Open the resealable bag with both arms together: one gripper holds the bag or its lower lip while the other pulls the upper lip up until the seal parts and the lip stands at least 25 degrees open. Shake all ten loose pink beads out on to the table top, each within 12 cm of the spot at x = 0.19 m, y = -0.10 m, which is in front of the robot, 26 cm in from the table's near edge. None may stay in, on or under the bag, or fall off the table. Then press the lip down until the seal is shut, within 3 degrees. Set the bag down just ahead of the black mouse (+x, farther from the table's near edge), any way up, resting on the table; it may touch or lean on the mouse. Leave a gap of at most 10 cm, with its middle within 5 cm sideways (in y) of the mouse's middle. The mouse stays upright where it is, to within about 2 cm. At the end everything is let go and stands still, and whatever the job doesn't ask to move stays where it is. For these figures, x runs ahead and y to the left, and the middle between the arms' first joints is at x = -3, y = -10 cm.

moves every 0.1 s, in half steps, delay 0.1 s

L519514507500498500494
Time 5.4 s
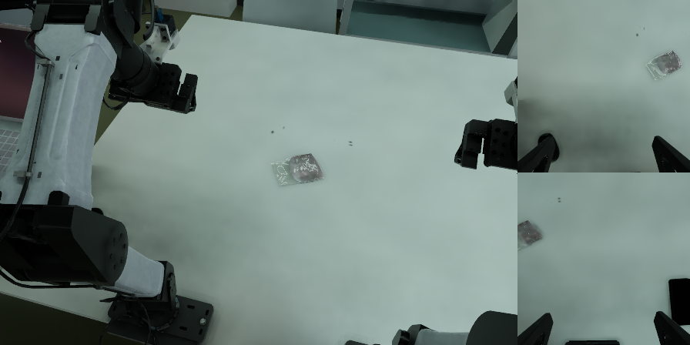C552 R592600335508590543597503476095 L459599369515588545596498472095

L539526511498494500494
L569550522496488501486
L585560532498480500489
L597576544498472500480
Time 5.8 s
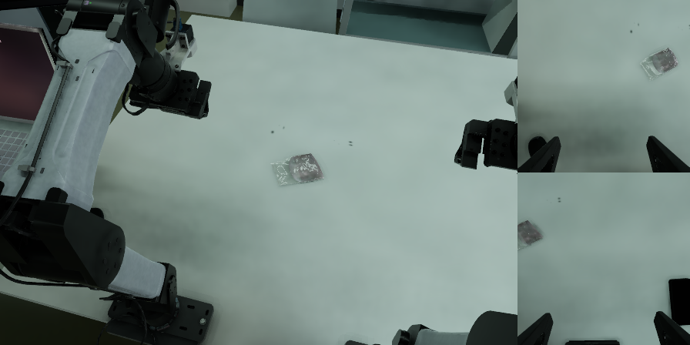C552 R592600335508590543597503476095 L467605370516590542596497470081

L601586555498464500485
L602592559500458500477
L602592561500456500484
L600596557502454498473
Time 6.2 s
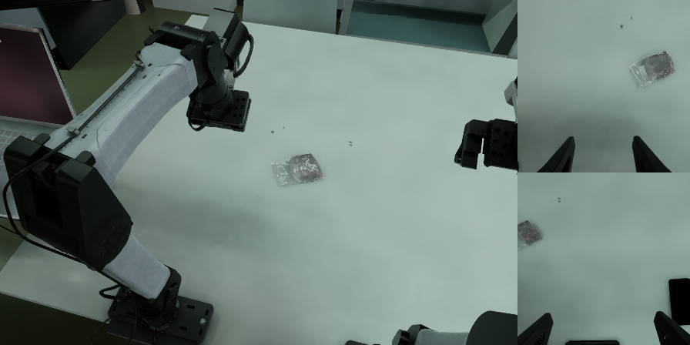C552 R592600335508590543597503476095 L488623376509593537598498481049

L597598556502452498481
L590608549500450498479
L587614545498450500489
L571606542500450500494
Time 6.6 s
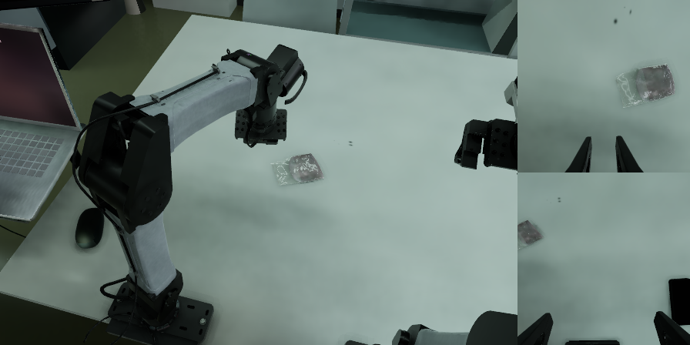C552 R592600335508590543597503476095 L503640381502594533600499497022

L560594540502452498500
L538574532506460497500
L525560524506468499500
L513542518506478499500
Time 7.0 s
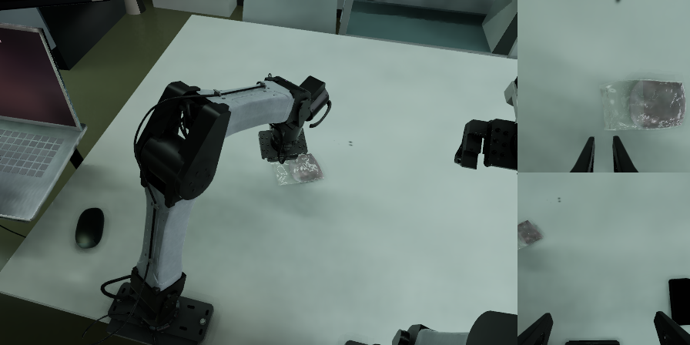C552 R592600335508590543597503476095 L513659384495596529598500517019

L504532513506486501500
L499520508505492503500
L494516501503494506500
L491516497499496508500
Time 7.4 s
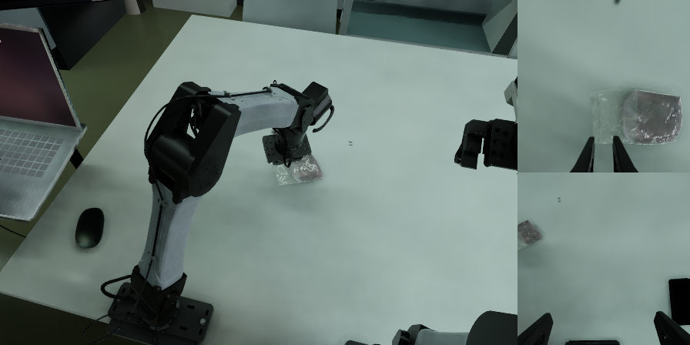C552 R592600335508590543597503476095 L515661387497595532598496522019

L489516494499496508500
L487516494497498509500
L487514494497498509500
L489512494497498509500
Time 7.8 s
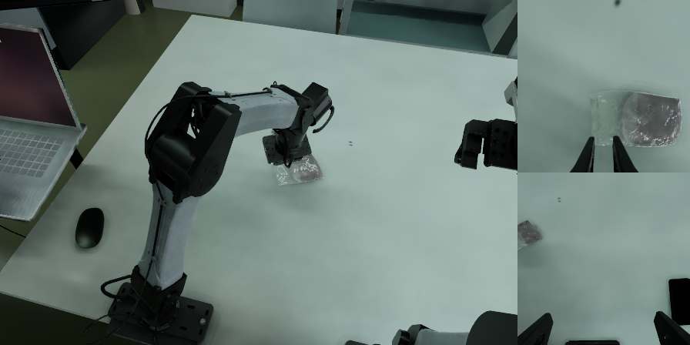C552 R592600335508590543597503476095 L515662387496595532597496522019

L491510494497498507500
L493504493
L495500495
L497500496
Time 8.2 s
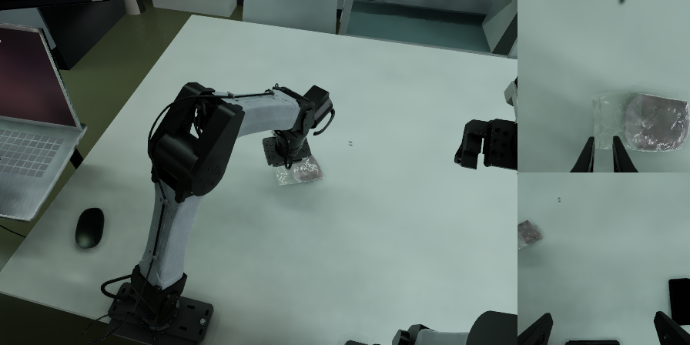C552 R592600335508590543597503476095 L514663386494595532597499523019

hold
hold
hold
hold
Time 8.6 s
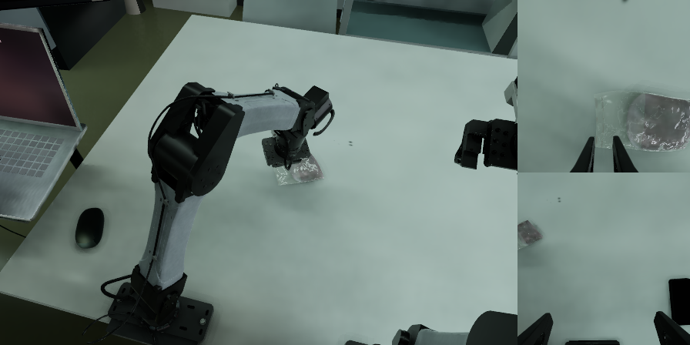C552 R592600335508590543597503476095 L514663386493595531597499524019

hold
L502506500491500497500
L504512499481500493500
L506512501476500492500
L510510500472500489500
L508508499469500487500
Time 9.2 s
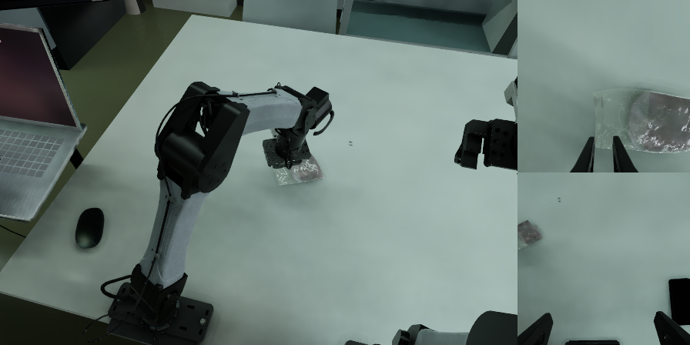C552 R592600335508590543597503476095 L514666386493597524597501524019

L507508495469502487500
L506510491467502488500
L506512489463504486500
L508508490467504488500
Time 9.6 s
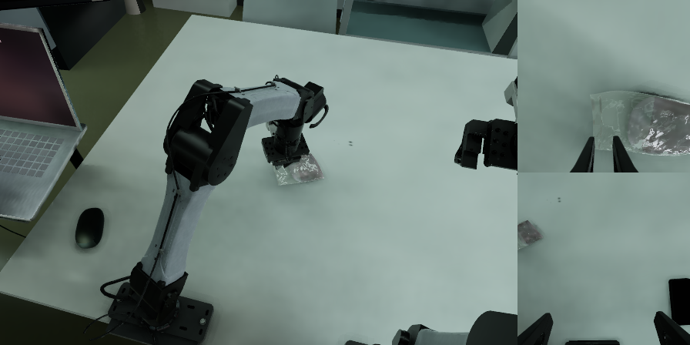C552 R592600335508590543597503476095 L515668386497600509597501526019

L506510489476504488500
L504508487484504491500
L506506489491504494500
L505510493493502495500
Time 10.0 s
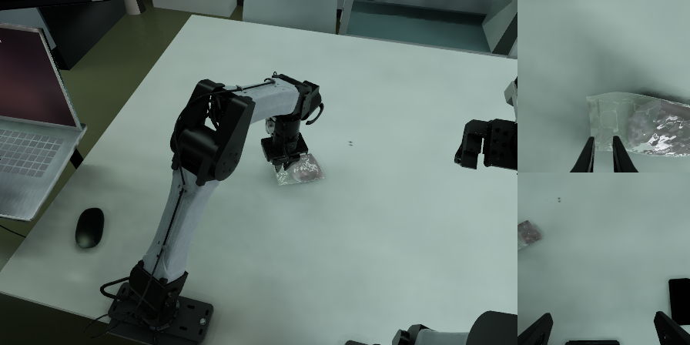C552 R592600335508590543597503476095 L515670386499600501597500526019

L503516495493502495500
L503518495493502495500
L503520495495502495500
L504522497497502494500
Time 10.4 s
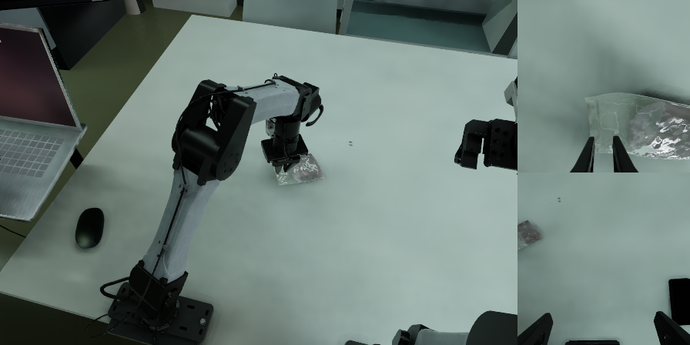C552 R592600335508590543597503476095 L515672385499600500597501526019

L504520497497502494500
L506520501497502494500
L506522501497502494500
L506524501497502494500
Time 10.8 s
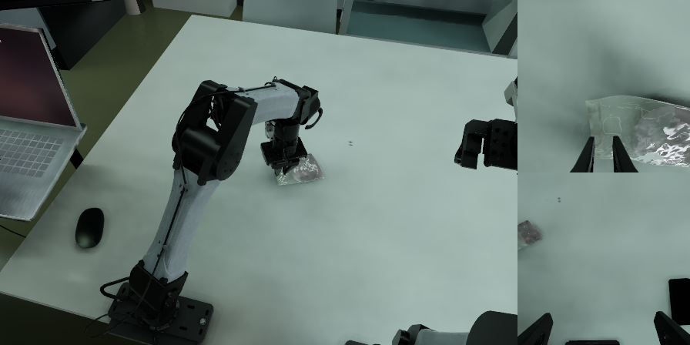C552 R592600335508590543597503476095 L514673385499600500597501526019

L506530501497502494500
L500500500500500500500
L500500500
hold
L499500504
L499500504502500500481
L499502504502500500481
L499502504500500498495
L499502504
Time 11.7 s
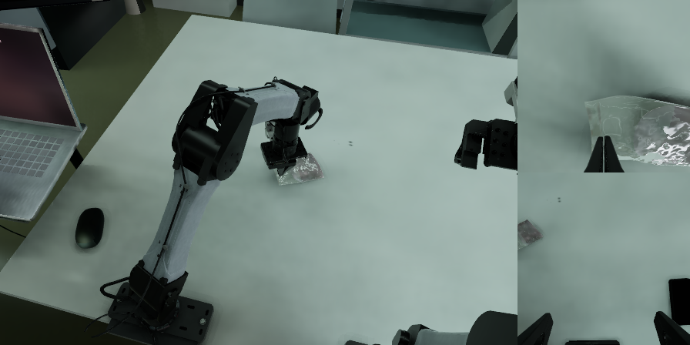C552 R592600335508590543597503476095 L514673385499600500597501526003

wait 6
R494512499496490503500 L504484497
R487526498493480505500 L503468491
R473546499490462510500 L506450475499506494498
R461560499488450514500 L508432456500512490498
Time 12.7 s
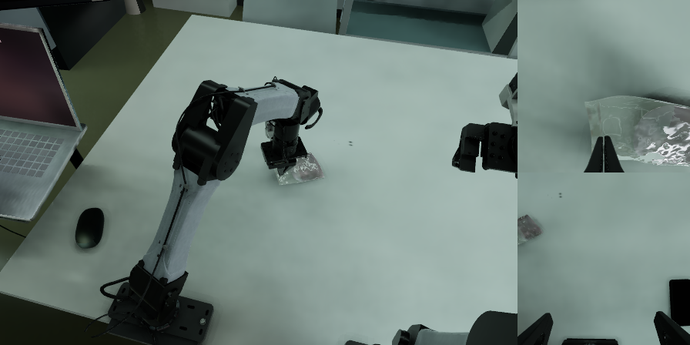C552 R591603334506591541598503480095 L515673385499600500597501525003

R451570497491438520500 L512422433498524478498
R443572498494428525500 L520416419498534468498
R437570497503424530500 L531422411501542459498
R431566498510422533500 L539434410502546457498
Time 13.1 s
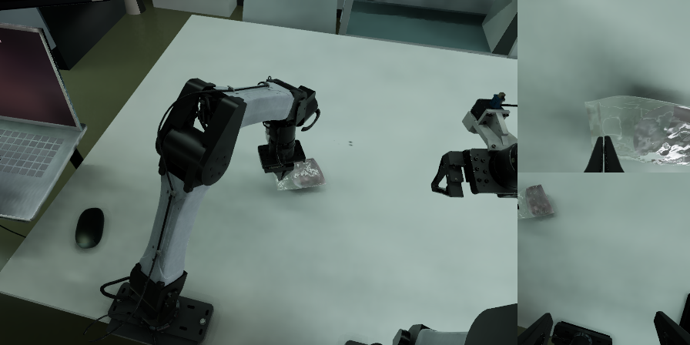C552 R584615332487594532599511507095 L514667376506600497599495516003

R424560497518422535500 L542446403502548455498
R423550502527424538500 L548454402502548453498
R421544502538428540500 L548460402501546451498
R421540502544432543500 L548462404501546449498
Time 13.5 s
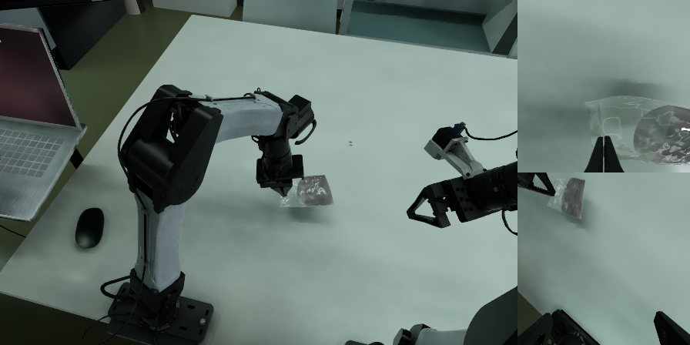C552 R573628329458587525585528545095 L516663358523597490597477493003

R419534502552438543500 L547468408501546449498
R419526504559444544500 L547472412503548447498
R419522504567452543500 L545478423504542453498
R420518506571458542500 L544482429504536457498
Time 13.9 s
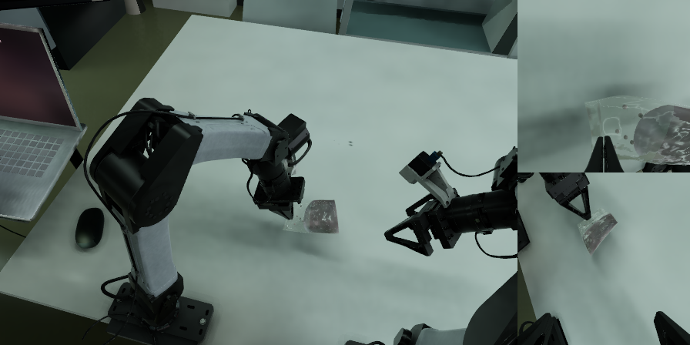C552 R563636326437574525565531570095 L518664345535592482589461477003

R424514507572468538500 L543488444504524465498
R431508510571476534500 L539494455505516473498
R437502513564482529500 L534492472504508479498
R442496516559484524500 L528490487505504481498
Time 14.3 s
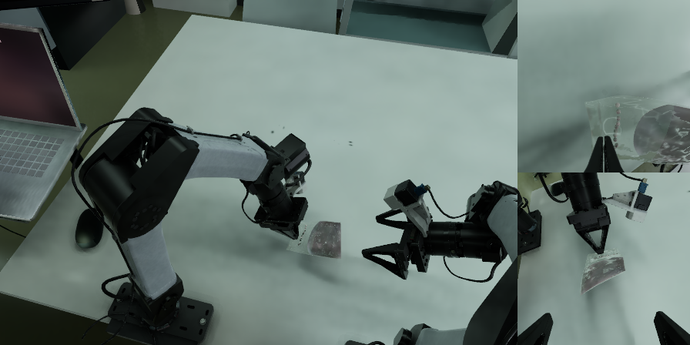C552 R553643324422554531548520586095 L521668336541588477582453467003

R453490519548490518500 L526480495505502483498
R461488519537494514500 L522476498503500485498
R475482517524498512500 L520474496502500487498
R486478515514500512500 L517474495500500488498
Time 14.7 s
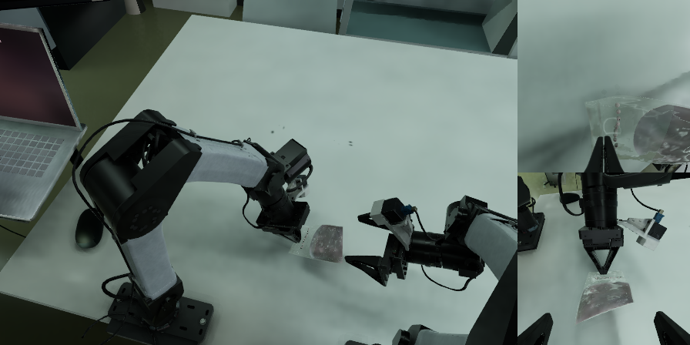C552 R545646325417543536540502591095 L522669335544587479580451465003

R492480510506500513500 L515476493500502488498
R491482504502500512500 L515476493500502488498
R490482502500500512500 L513478494500502490498
R490484500500500512500 L509484494501500494498
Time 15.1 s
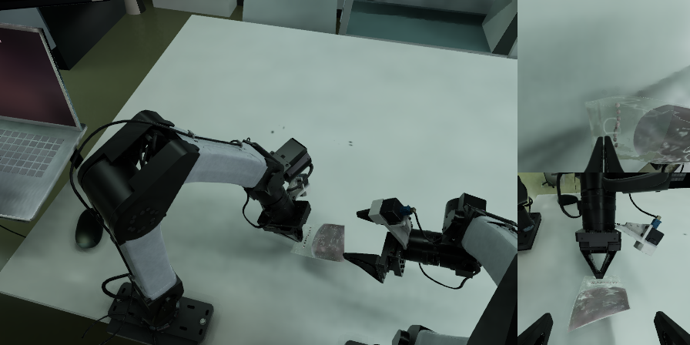C552 R545645326417542537541500591095 L523668335546586479579449465003

R492486499500500510500 L506492497
R494490499499500508500
R496494499
hold
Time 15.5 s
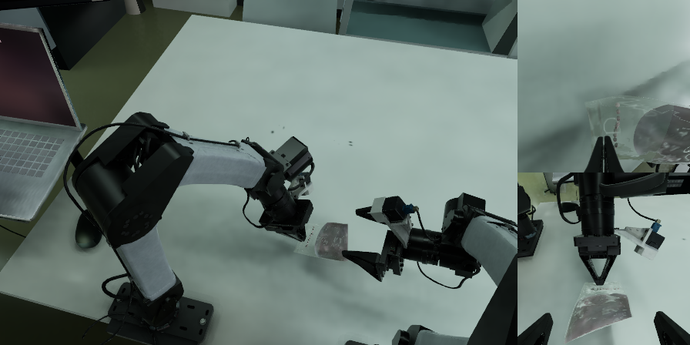C552 R544643327415538538541501591095 L524666334548585479578448465003

hold
hold
hold
R496512501
R490522502
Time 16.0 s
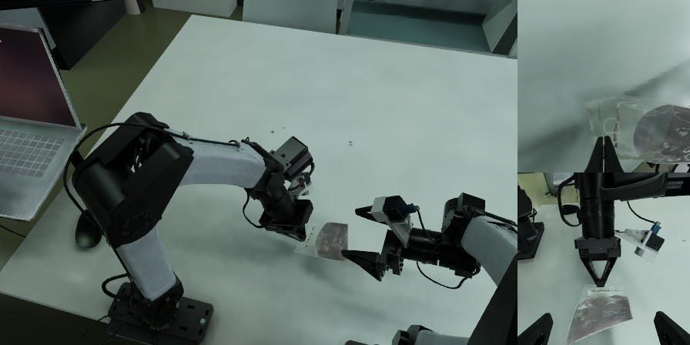C552 R544643327415537538541501591095 L524666334548585479578448465003

R485536505
R484542511
R485544519
R488542524506504497500
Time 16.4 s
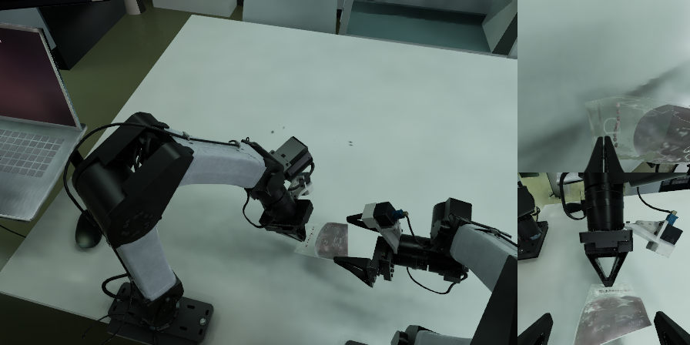C552 R540648325414537535539506592095 L524666334548585479578448465003

R492538526507504495500
R496536525505506495500
R500530522505506495500
R502526520505504493500
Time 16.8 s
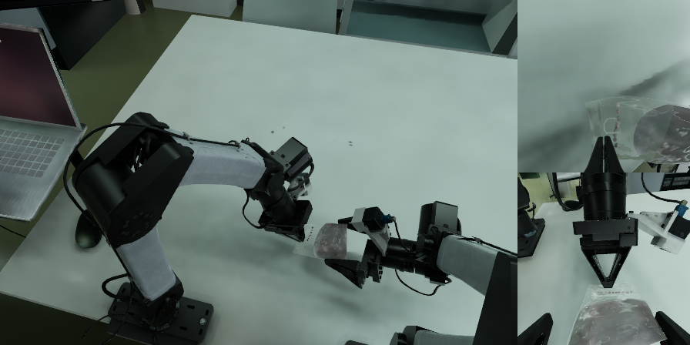C552 R537654327414536535540505592095 L524667334547586479578449465003

R503518516505504493500
R506512513505504493500
R508510511505504491460
R508510511503504491460
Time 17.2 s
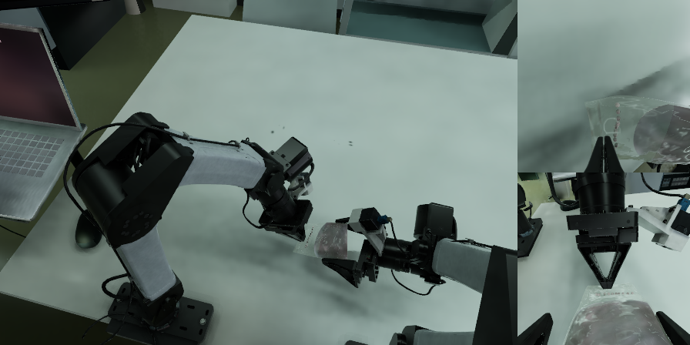C552 R537656328414536537541504591079 L524666334547585478578448465003

R505506505501502496460 L501498506
R505506505501502496460 L503498506
R505506505501502496460 L503498506
R505506503 L501498506505500505498
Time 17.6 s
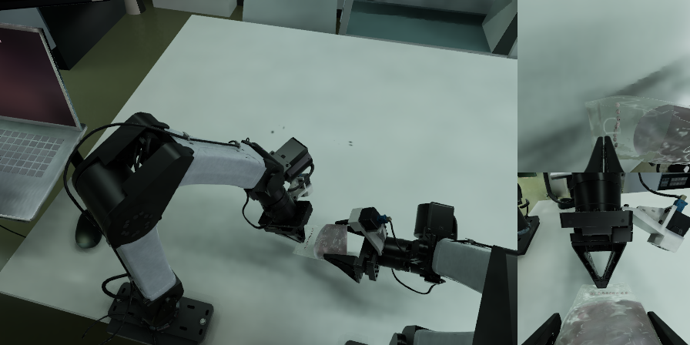C552 R537656328414536537541504591079 L524666334547585478578448465003

R505506503 L499496506506500511498
R502506502 L497490507513500526498
R502506500 L493486505517500540498
R502506498 L491482504521498549498
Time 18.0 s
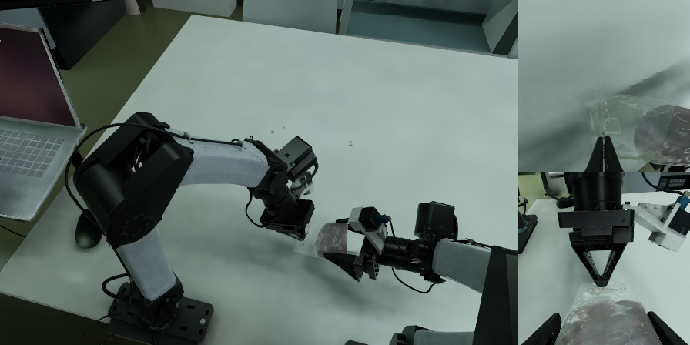C552 R538656329415536538541502591079 L524666335541589482581455462003

R500506498 L490478500522498553498
R499504496 L490474500522498555498
L492472499522498555498
L492472499521498549498
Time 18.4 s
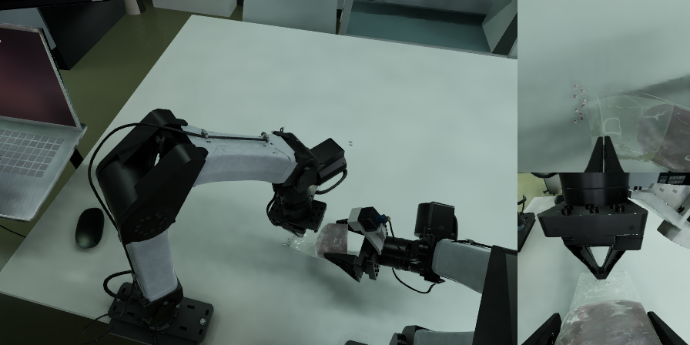C552 R538656329416538538542502591079 L523663336515599494589484458003

L494474499520496543498
R503494495 L499474496513496526498
R507488495 L505474495509496515498
R500496498 L498486498503498506498
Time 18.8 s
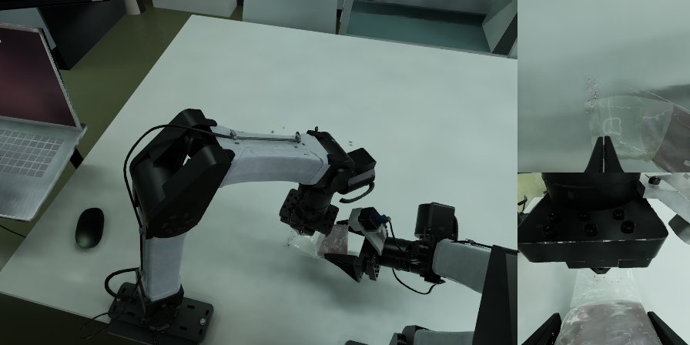C552 R538656329415538538542503591079 L523660335495600502590506457003

R491506506 L491498506
R499502504 L498494502
R508492499 L508484497
R502498502 L502492500
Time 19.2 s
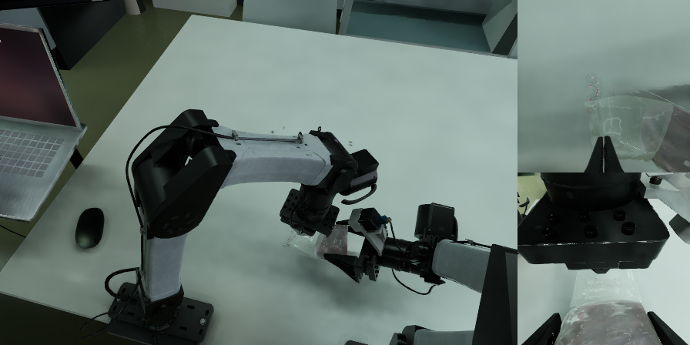C552 R538656328415537537541504591079 L522659335493600502590507458003

R493508505 L495500505
R494506503 L496500503
R498502502 L500496500
L504494499
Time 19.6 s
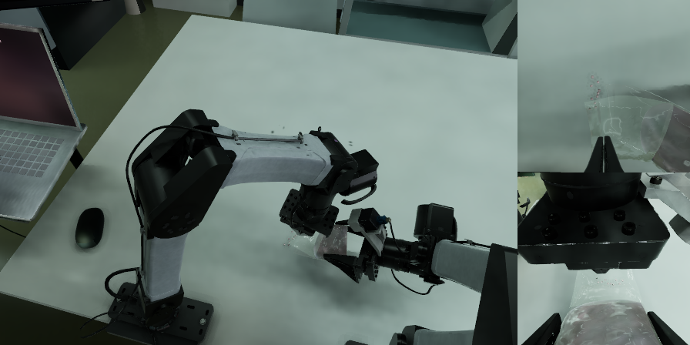C552 R538656329415536537541503591079 L522659335492600503590508458003

L502494502
L502494502
L502494502
L502494502
L502494502
L502494502
L502494502
L502494502
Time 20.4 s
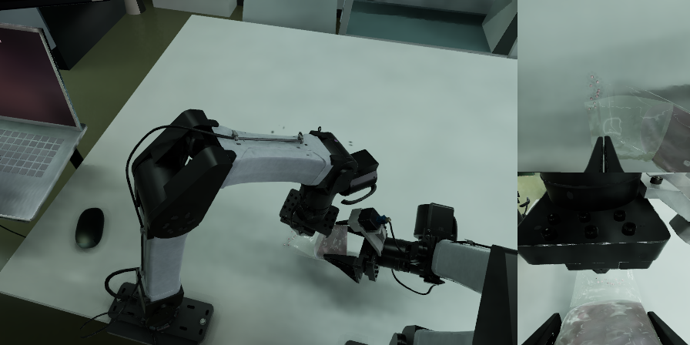C552 R538656328415537537541503591079 L522659335493600503590508458003

L502494502
L502494502
L502494502
L500496500
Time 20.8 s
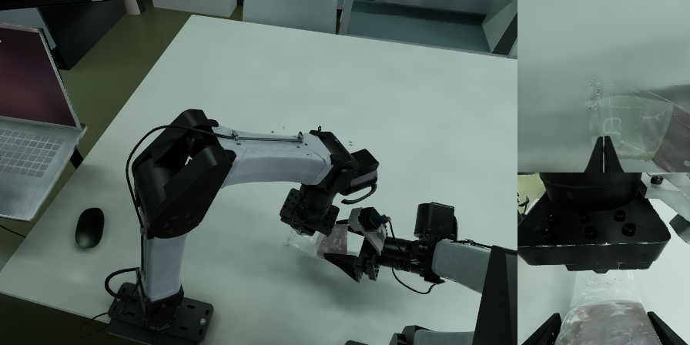C552 R538656329415537538541503591079 L522659335493600503590508458003

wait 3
L502502500496500489498
L502508500490500477498
L503516495483500462498
L505520495479500449498
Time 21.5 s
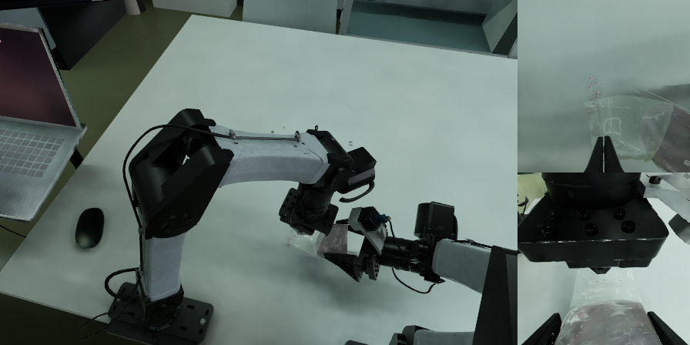C552 R538656329415537538542503591079 L522660336497600501590503457003

L507522495476500443498
L511524494475502441498
R504502499 L515524493476502443498
R504502499 L515522493476502445498
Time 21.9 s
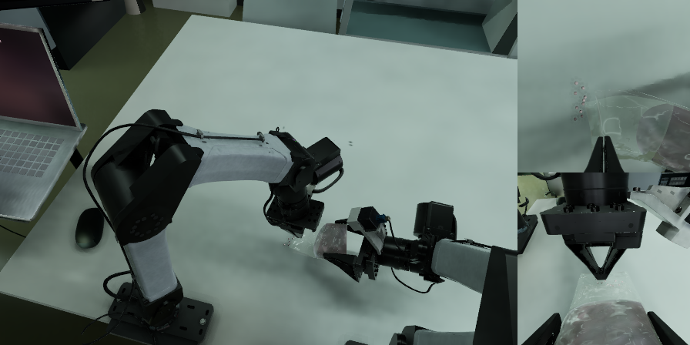C552 R537656329415537537541503591079 L522663335524597489588474460003

R502502500 L515518493479502453498
L513514492480500457498
L511508492487500470498
L507504493492500479498
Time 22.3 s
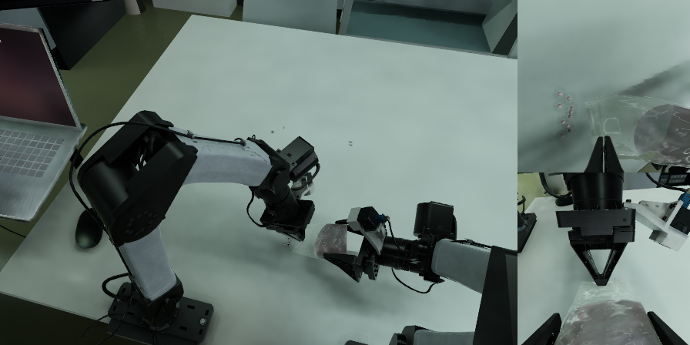C552 R538656329415538537541503591079 L524667335543588479580452463003

L505500495496500489498
L503500495496500491498
L503500493496498491498
L503500493496498491498
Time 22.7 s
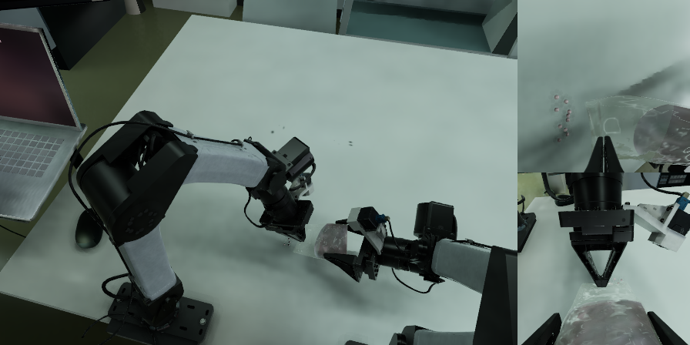C552 R538656329415538538541503591079 L524667335546586478578449464003

L503500493497498492498
L501498496
L501498496
L501498496
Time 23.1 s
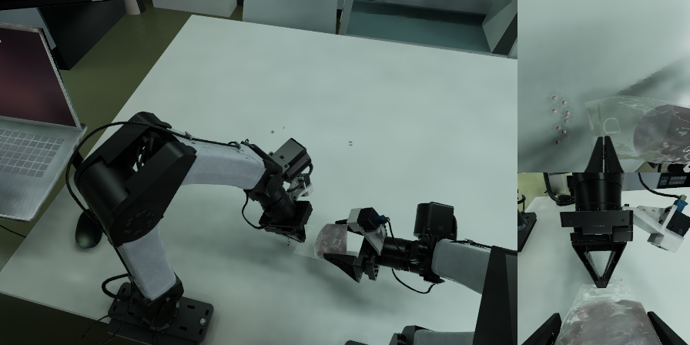C552 R538656329415538537541502591079 L524667334549584478577446464003

L501498496
L502498498
L502498498
L502498498
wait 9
R500500500498500500517
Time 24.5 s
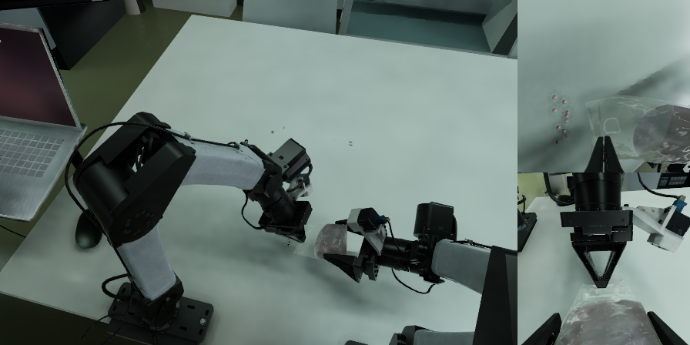C552 R538656329415537537541502591079 L524667334549584478577446465003

R502500500498500500517
R502500500500500500515
R500494502 L491512504505504507498
R498492502506498501500 L483522505506504513498
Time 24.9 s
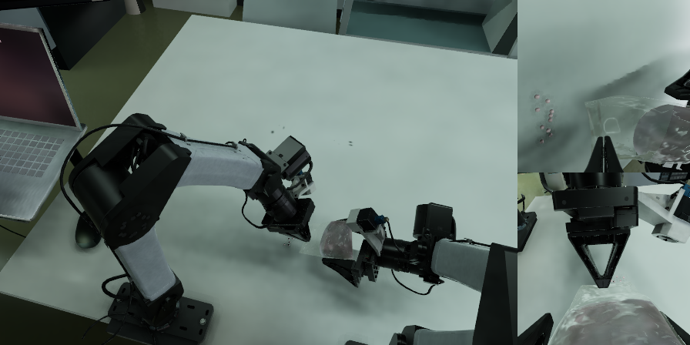C552 R538657328415539537542505591094 L527664333555580476574440468003

R498492502506498501500 L483522505506504513498
R504484499 L470512513506492513498
R510476498 L463498519504482511498
R519460495 L443482534502462510498
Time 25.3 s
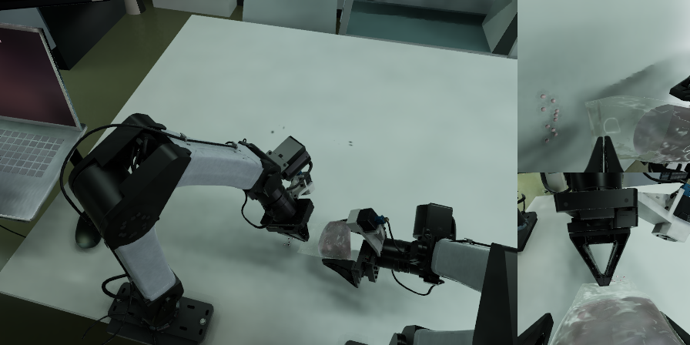C552 R538657328416539537542505591094 L526665334553582478575443467003

R525446492506498501500 L425468548502444510498
R527436483505496503500 L404470566502426520498
R526432475503494504500 L393478572499416531498
R521434472501494506500 L383494572493410538498
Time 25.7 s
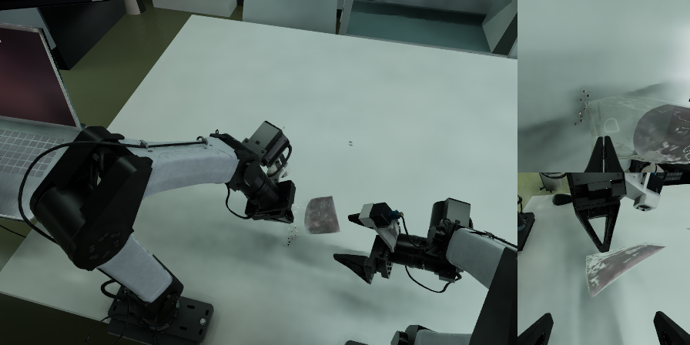C552 R544651328417540539543502590094 L516658343554584495583445487003

R517438469499494508500 L377498575489406539498
R509450470497494509500 L374496577486402537498
R505456473497494509500 L374492577486402535498
R502464479499494508500 L370498570484404535498
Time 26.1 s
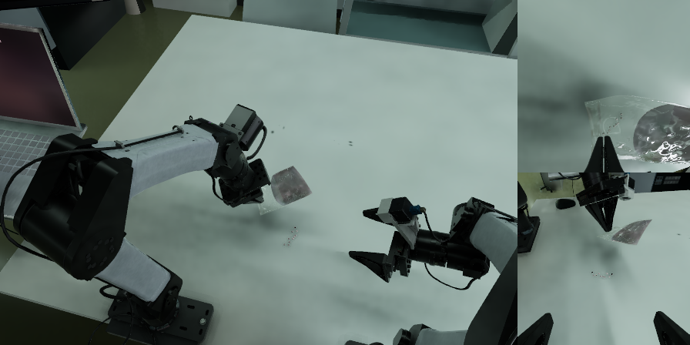C552 R548644326417540539542500591094 L499656355539591512587459529003

R501470486499496506500 L367506562478404534498
R498478490499498506500 L360514549473404531498
R497484494 L359514541469404530498
R500486498 L357512531466406526498
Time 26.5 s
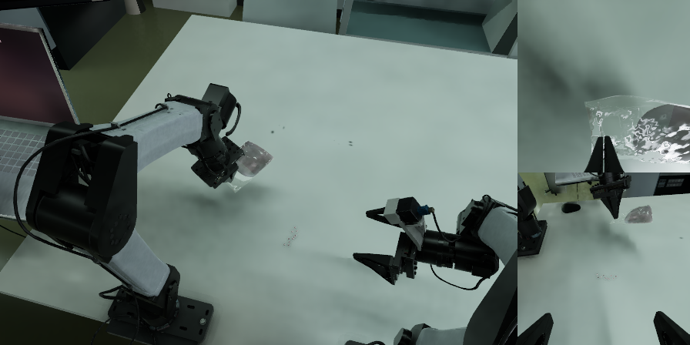C552 R549641324415539537541501591094 L478655368517597517562476575003

R500488500 L360512525464406525498
R500488500 L360514513465406518498
R500490502 L362516500466406514498
R500492502 L364516490473404511498
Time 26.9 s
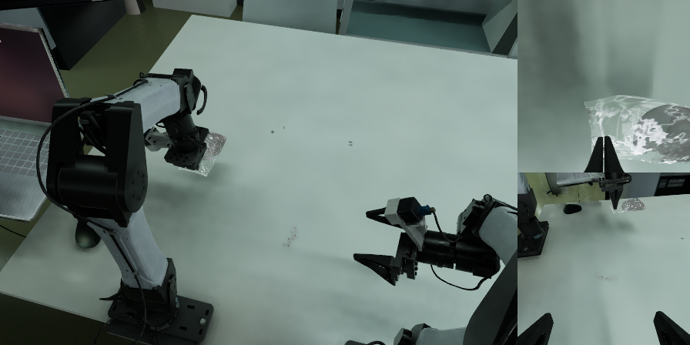C552 R548640323415538537540502591094 L458656376505599509520490597003

R500494502 L367516485479404508498
R500496502 L374518480483404505498
L380520479487402504498
L402524475487410504498
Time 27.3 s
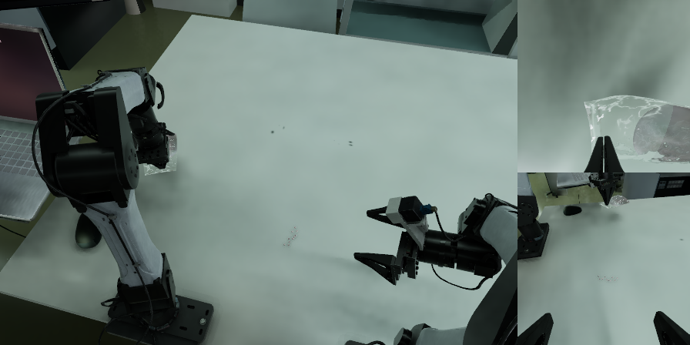C552 R549639324415538537541502591094 L440658377502600506477495597003

L420526476489420504498
L437540479489440504498
L446552481491458506498
L462558482491476506498
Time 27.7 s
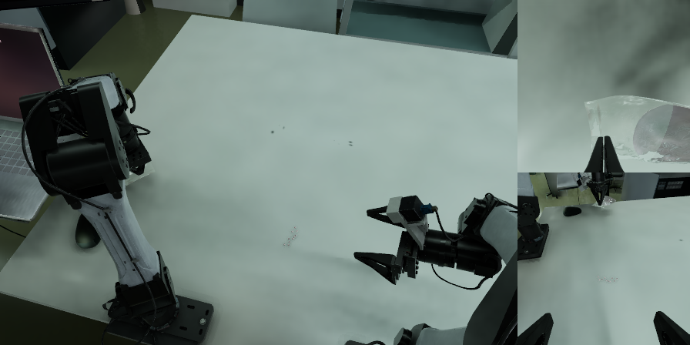C552 R549639324415537537541502591094 L428661376501600504443497582003

L476562480491484504498
L488556478491492504498
L492550479491494504498
L494540479491494504498
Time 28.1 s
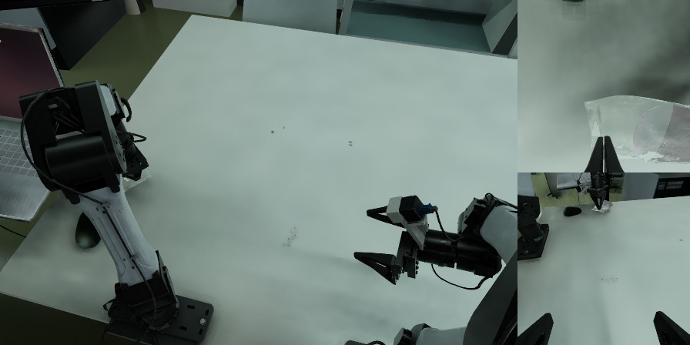C552 R549639324415537537541502591094 L425668376501600504438497578003

L494534479491496504498
L494528477489496504498
L495524474488496502498
L495522472486496502498
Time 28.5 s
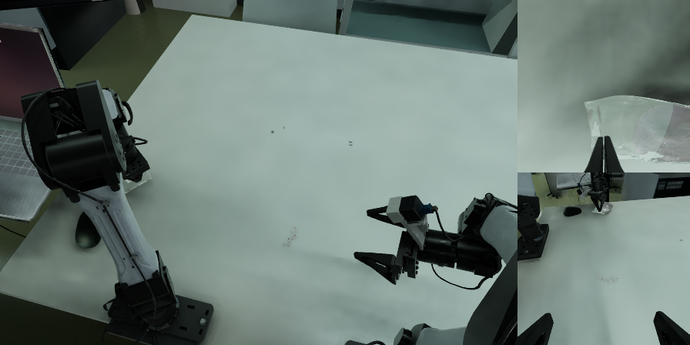C552 R549639324415537537541502591094 L425670377500600506437495578003

L497520472486496502498
L497520470486496502498
L497520470486496502498
L497518474488496502498
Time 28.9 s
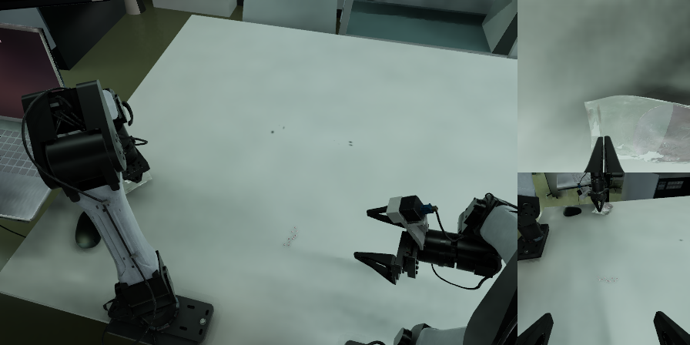C552 R549639324415537537541502591094 L424671376499600504437496578003

L498512480490498502498
L500504486494498501498
L501500492
L501500494
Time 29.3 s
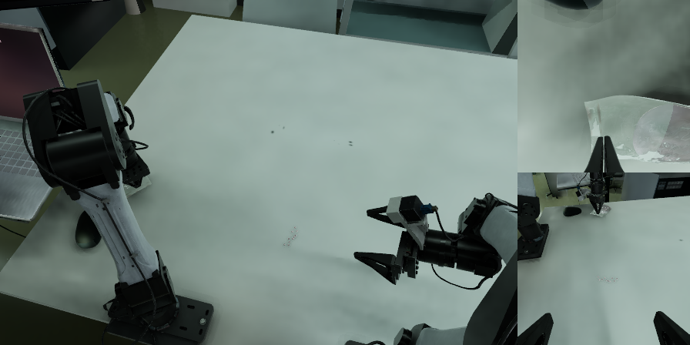C552 R549639324415537537541502591094 L424673374498600501436498577003

L501498496
L501498496
L501498496
L501498496
L501498496
L501498496
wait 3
L502498498500500498521
L502498498500500498521
L500498502500500500515
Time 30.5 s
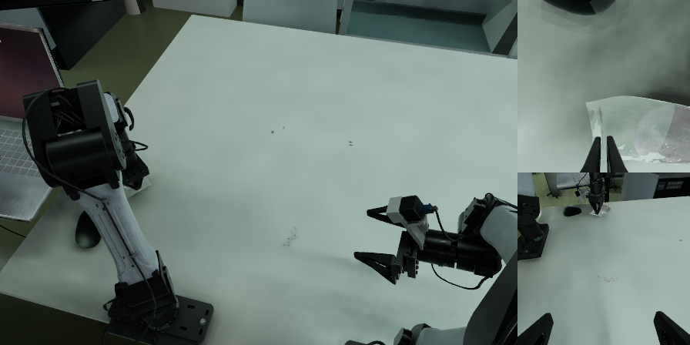C552 R549639324415537537541502591094 L424673373499600500436500577015

L501500506
L501500506
L501500506
L501480506
L503460506
L513430504
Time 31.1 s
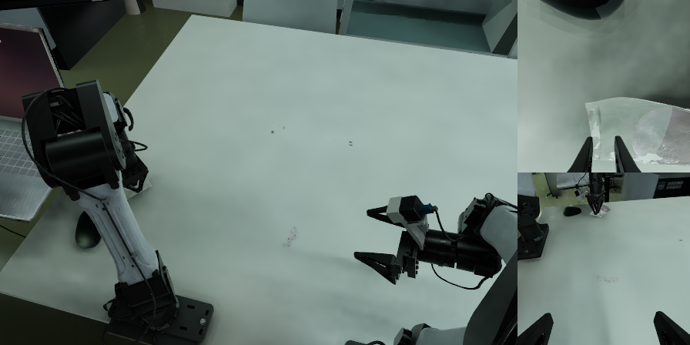C552 R549639324415537537541502591094 L424673372499600498436501576023

L520402511506500501500
L532398510509500503500
L542410507506500501500
L542440499
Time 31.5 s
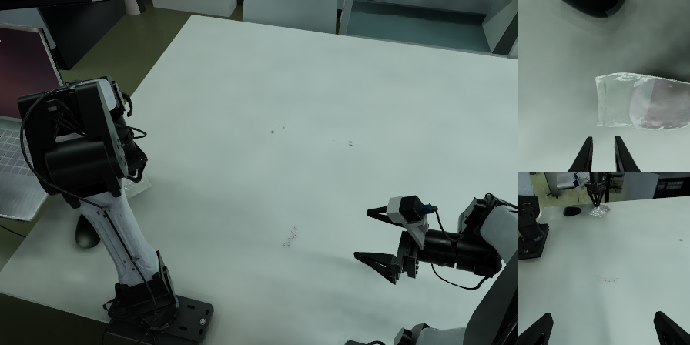C552 R549639324415537537541502591094 L427661373499600500436499577023

L534460498
L520474500
L510478508
L504480513508498501500
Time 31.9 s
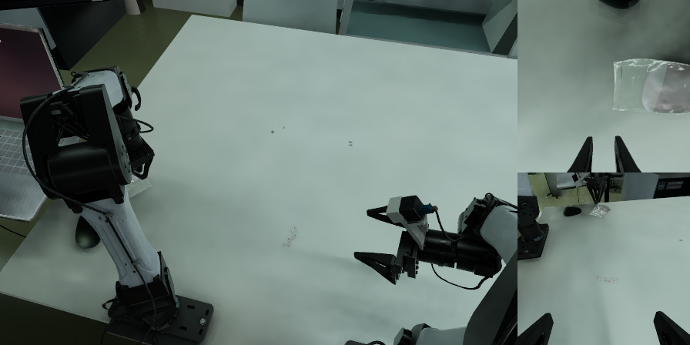C552 R549639324415537537541502591094 L432656371500600496436503576023

L503480516509500503500
L501480518509500503500
L501480518509502503500
L501484516509500503500
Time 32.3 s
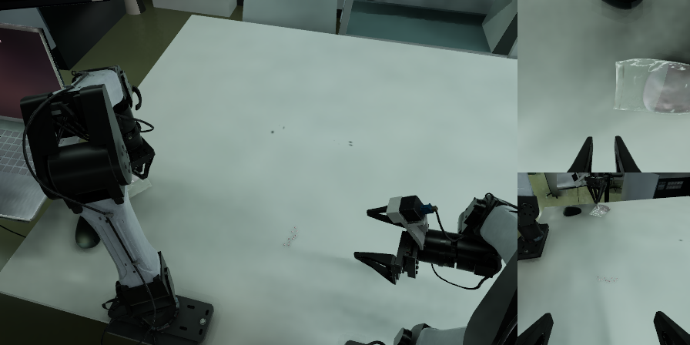C552 R549639324415537537541502591094 L432655372499600497435501576023

L499490508
L501496504
hold
hold
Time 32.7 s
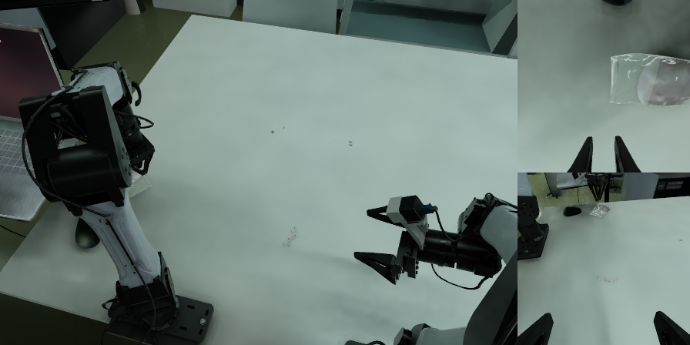C552 R549639324415537537541502591094 L432654372499600500435499576023

hold
hold
hold
hold
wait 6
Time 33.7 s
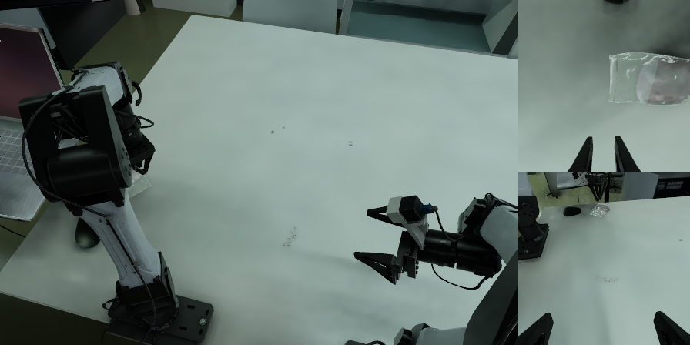C552 R549639324415537537541502591094 L432654373498600500435499576023

hold
hold
hold
hold
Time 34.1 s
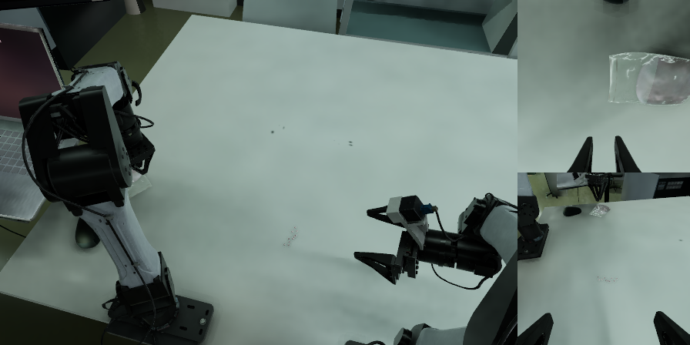C552 R549639324415537537541502591094 L432654373498600500435499576023

hold
hold
hold
hold
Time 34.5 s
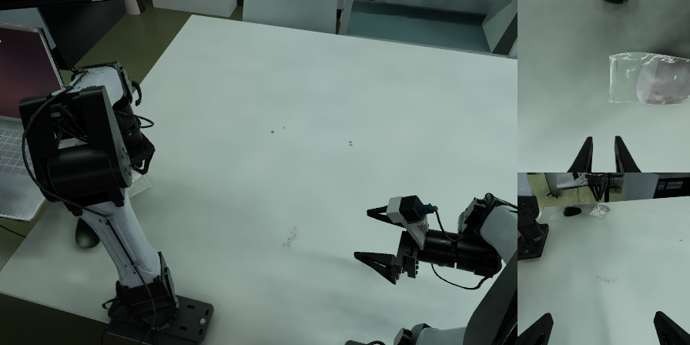C552 R549639324415537537541502591094 L432654373498600500435499576023

hold
hold
hold
hold
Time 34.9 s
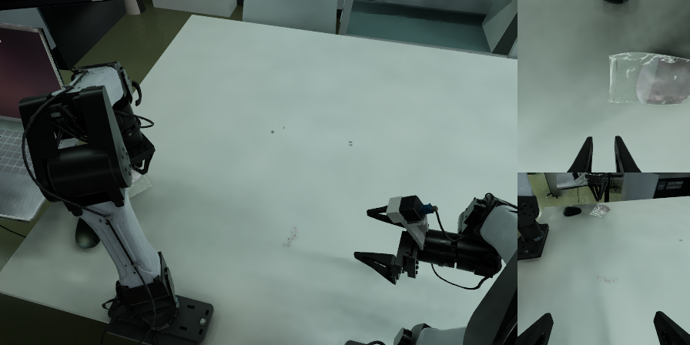C552 R549639324415537537541502591094 L432654373498600500435499576023

done
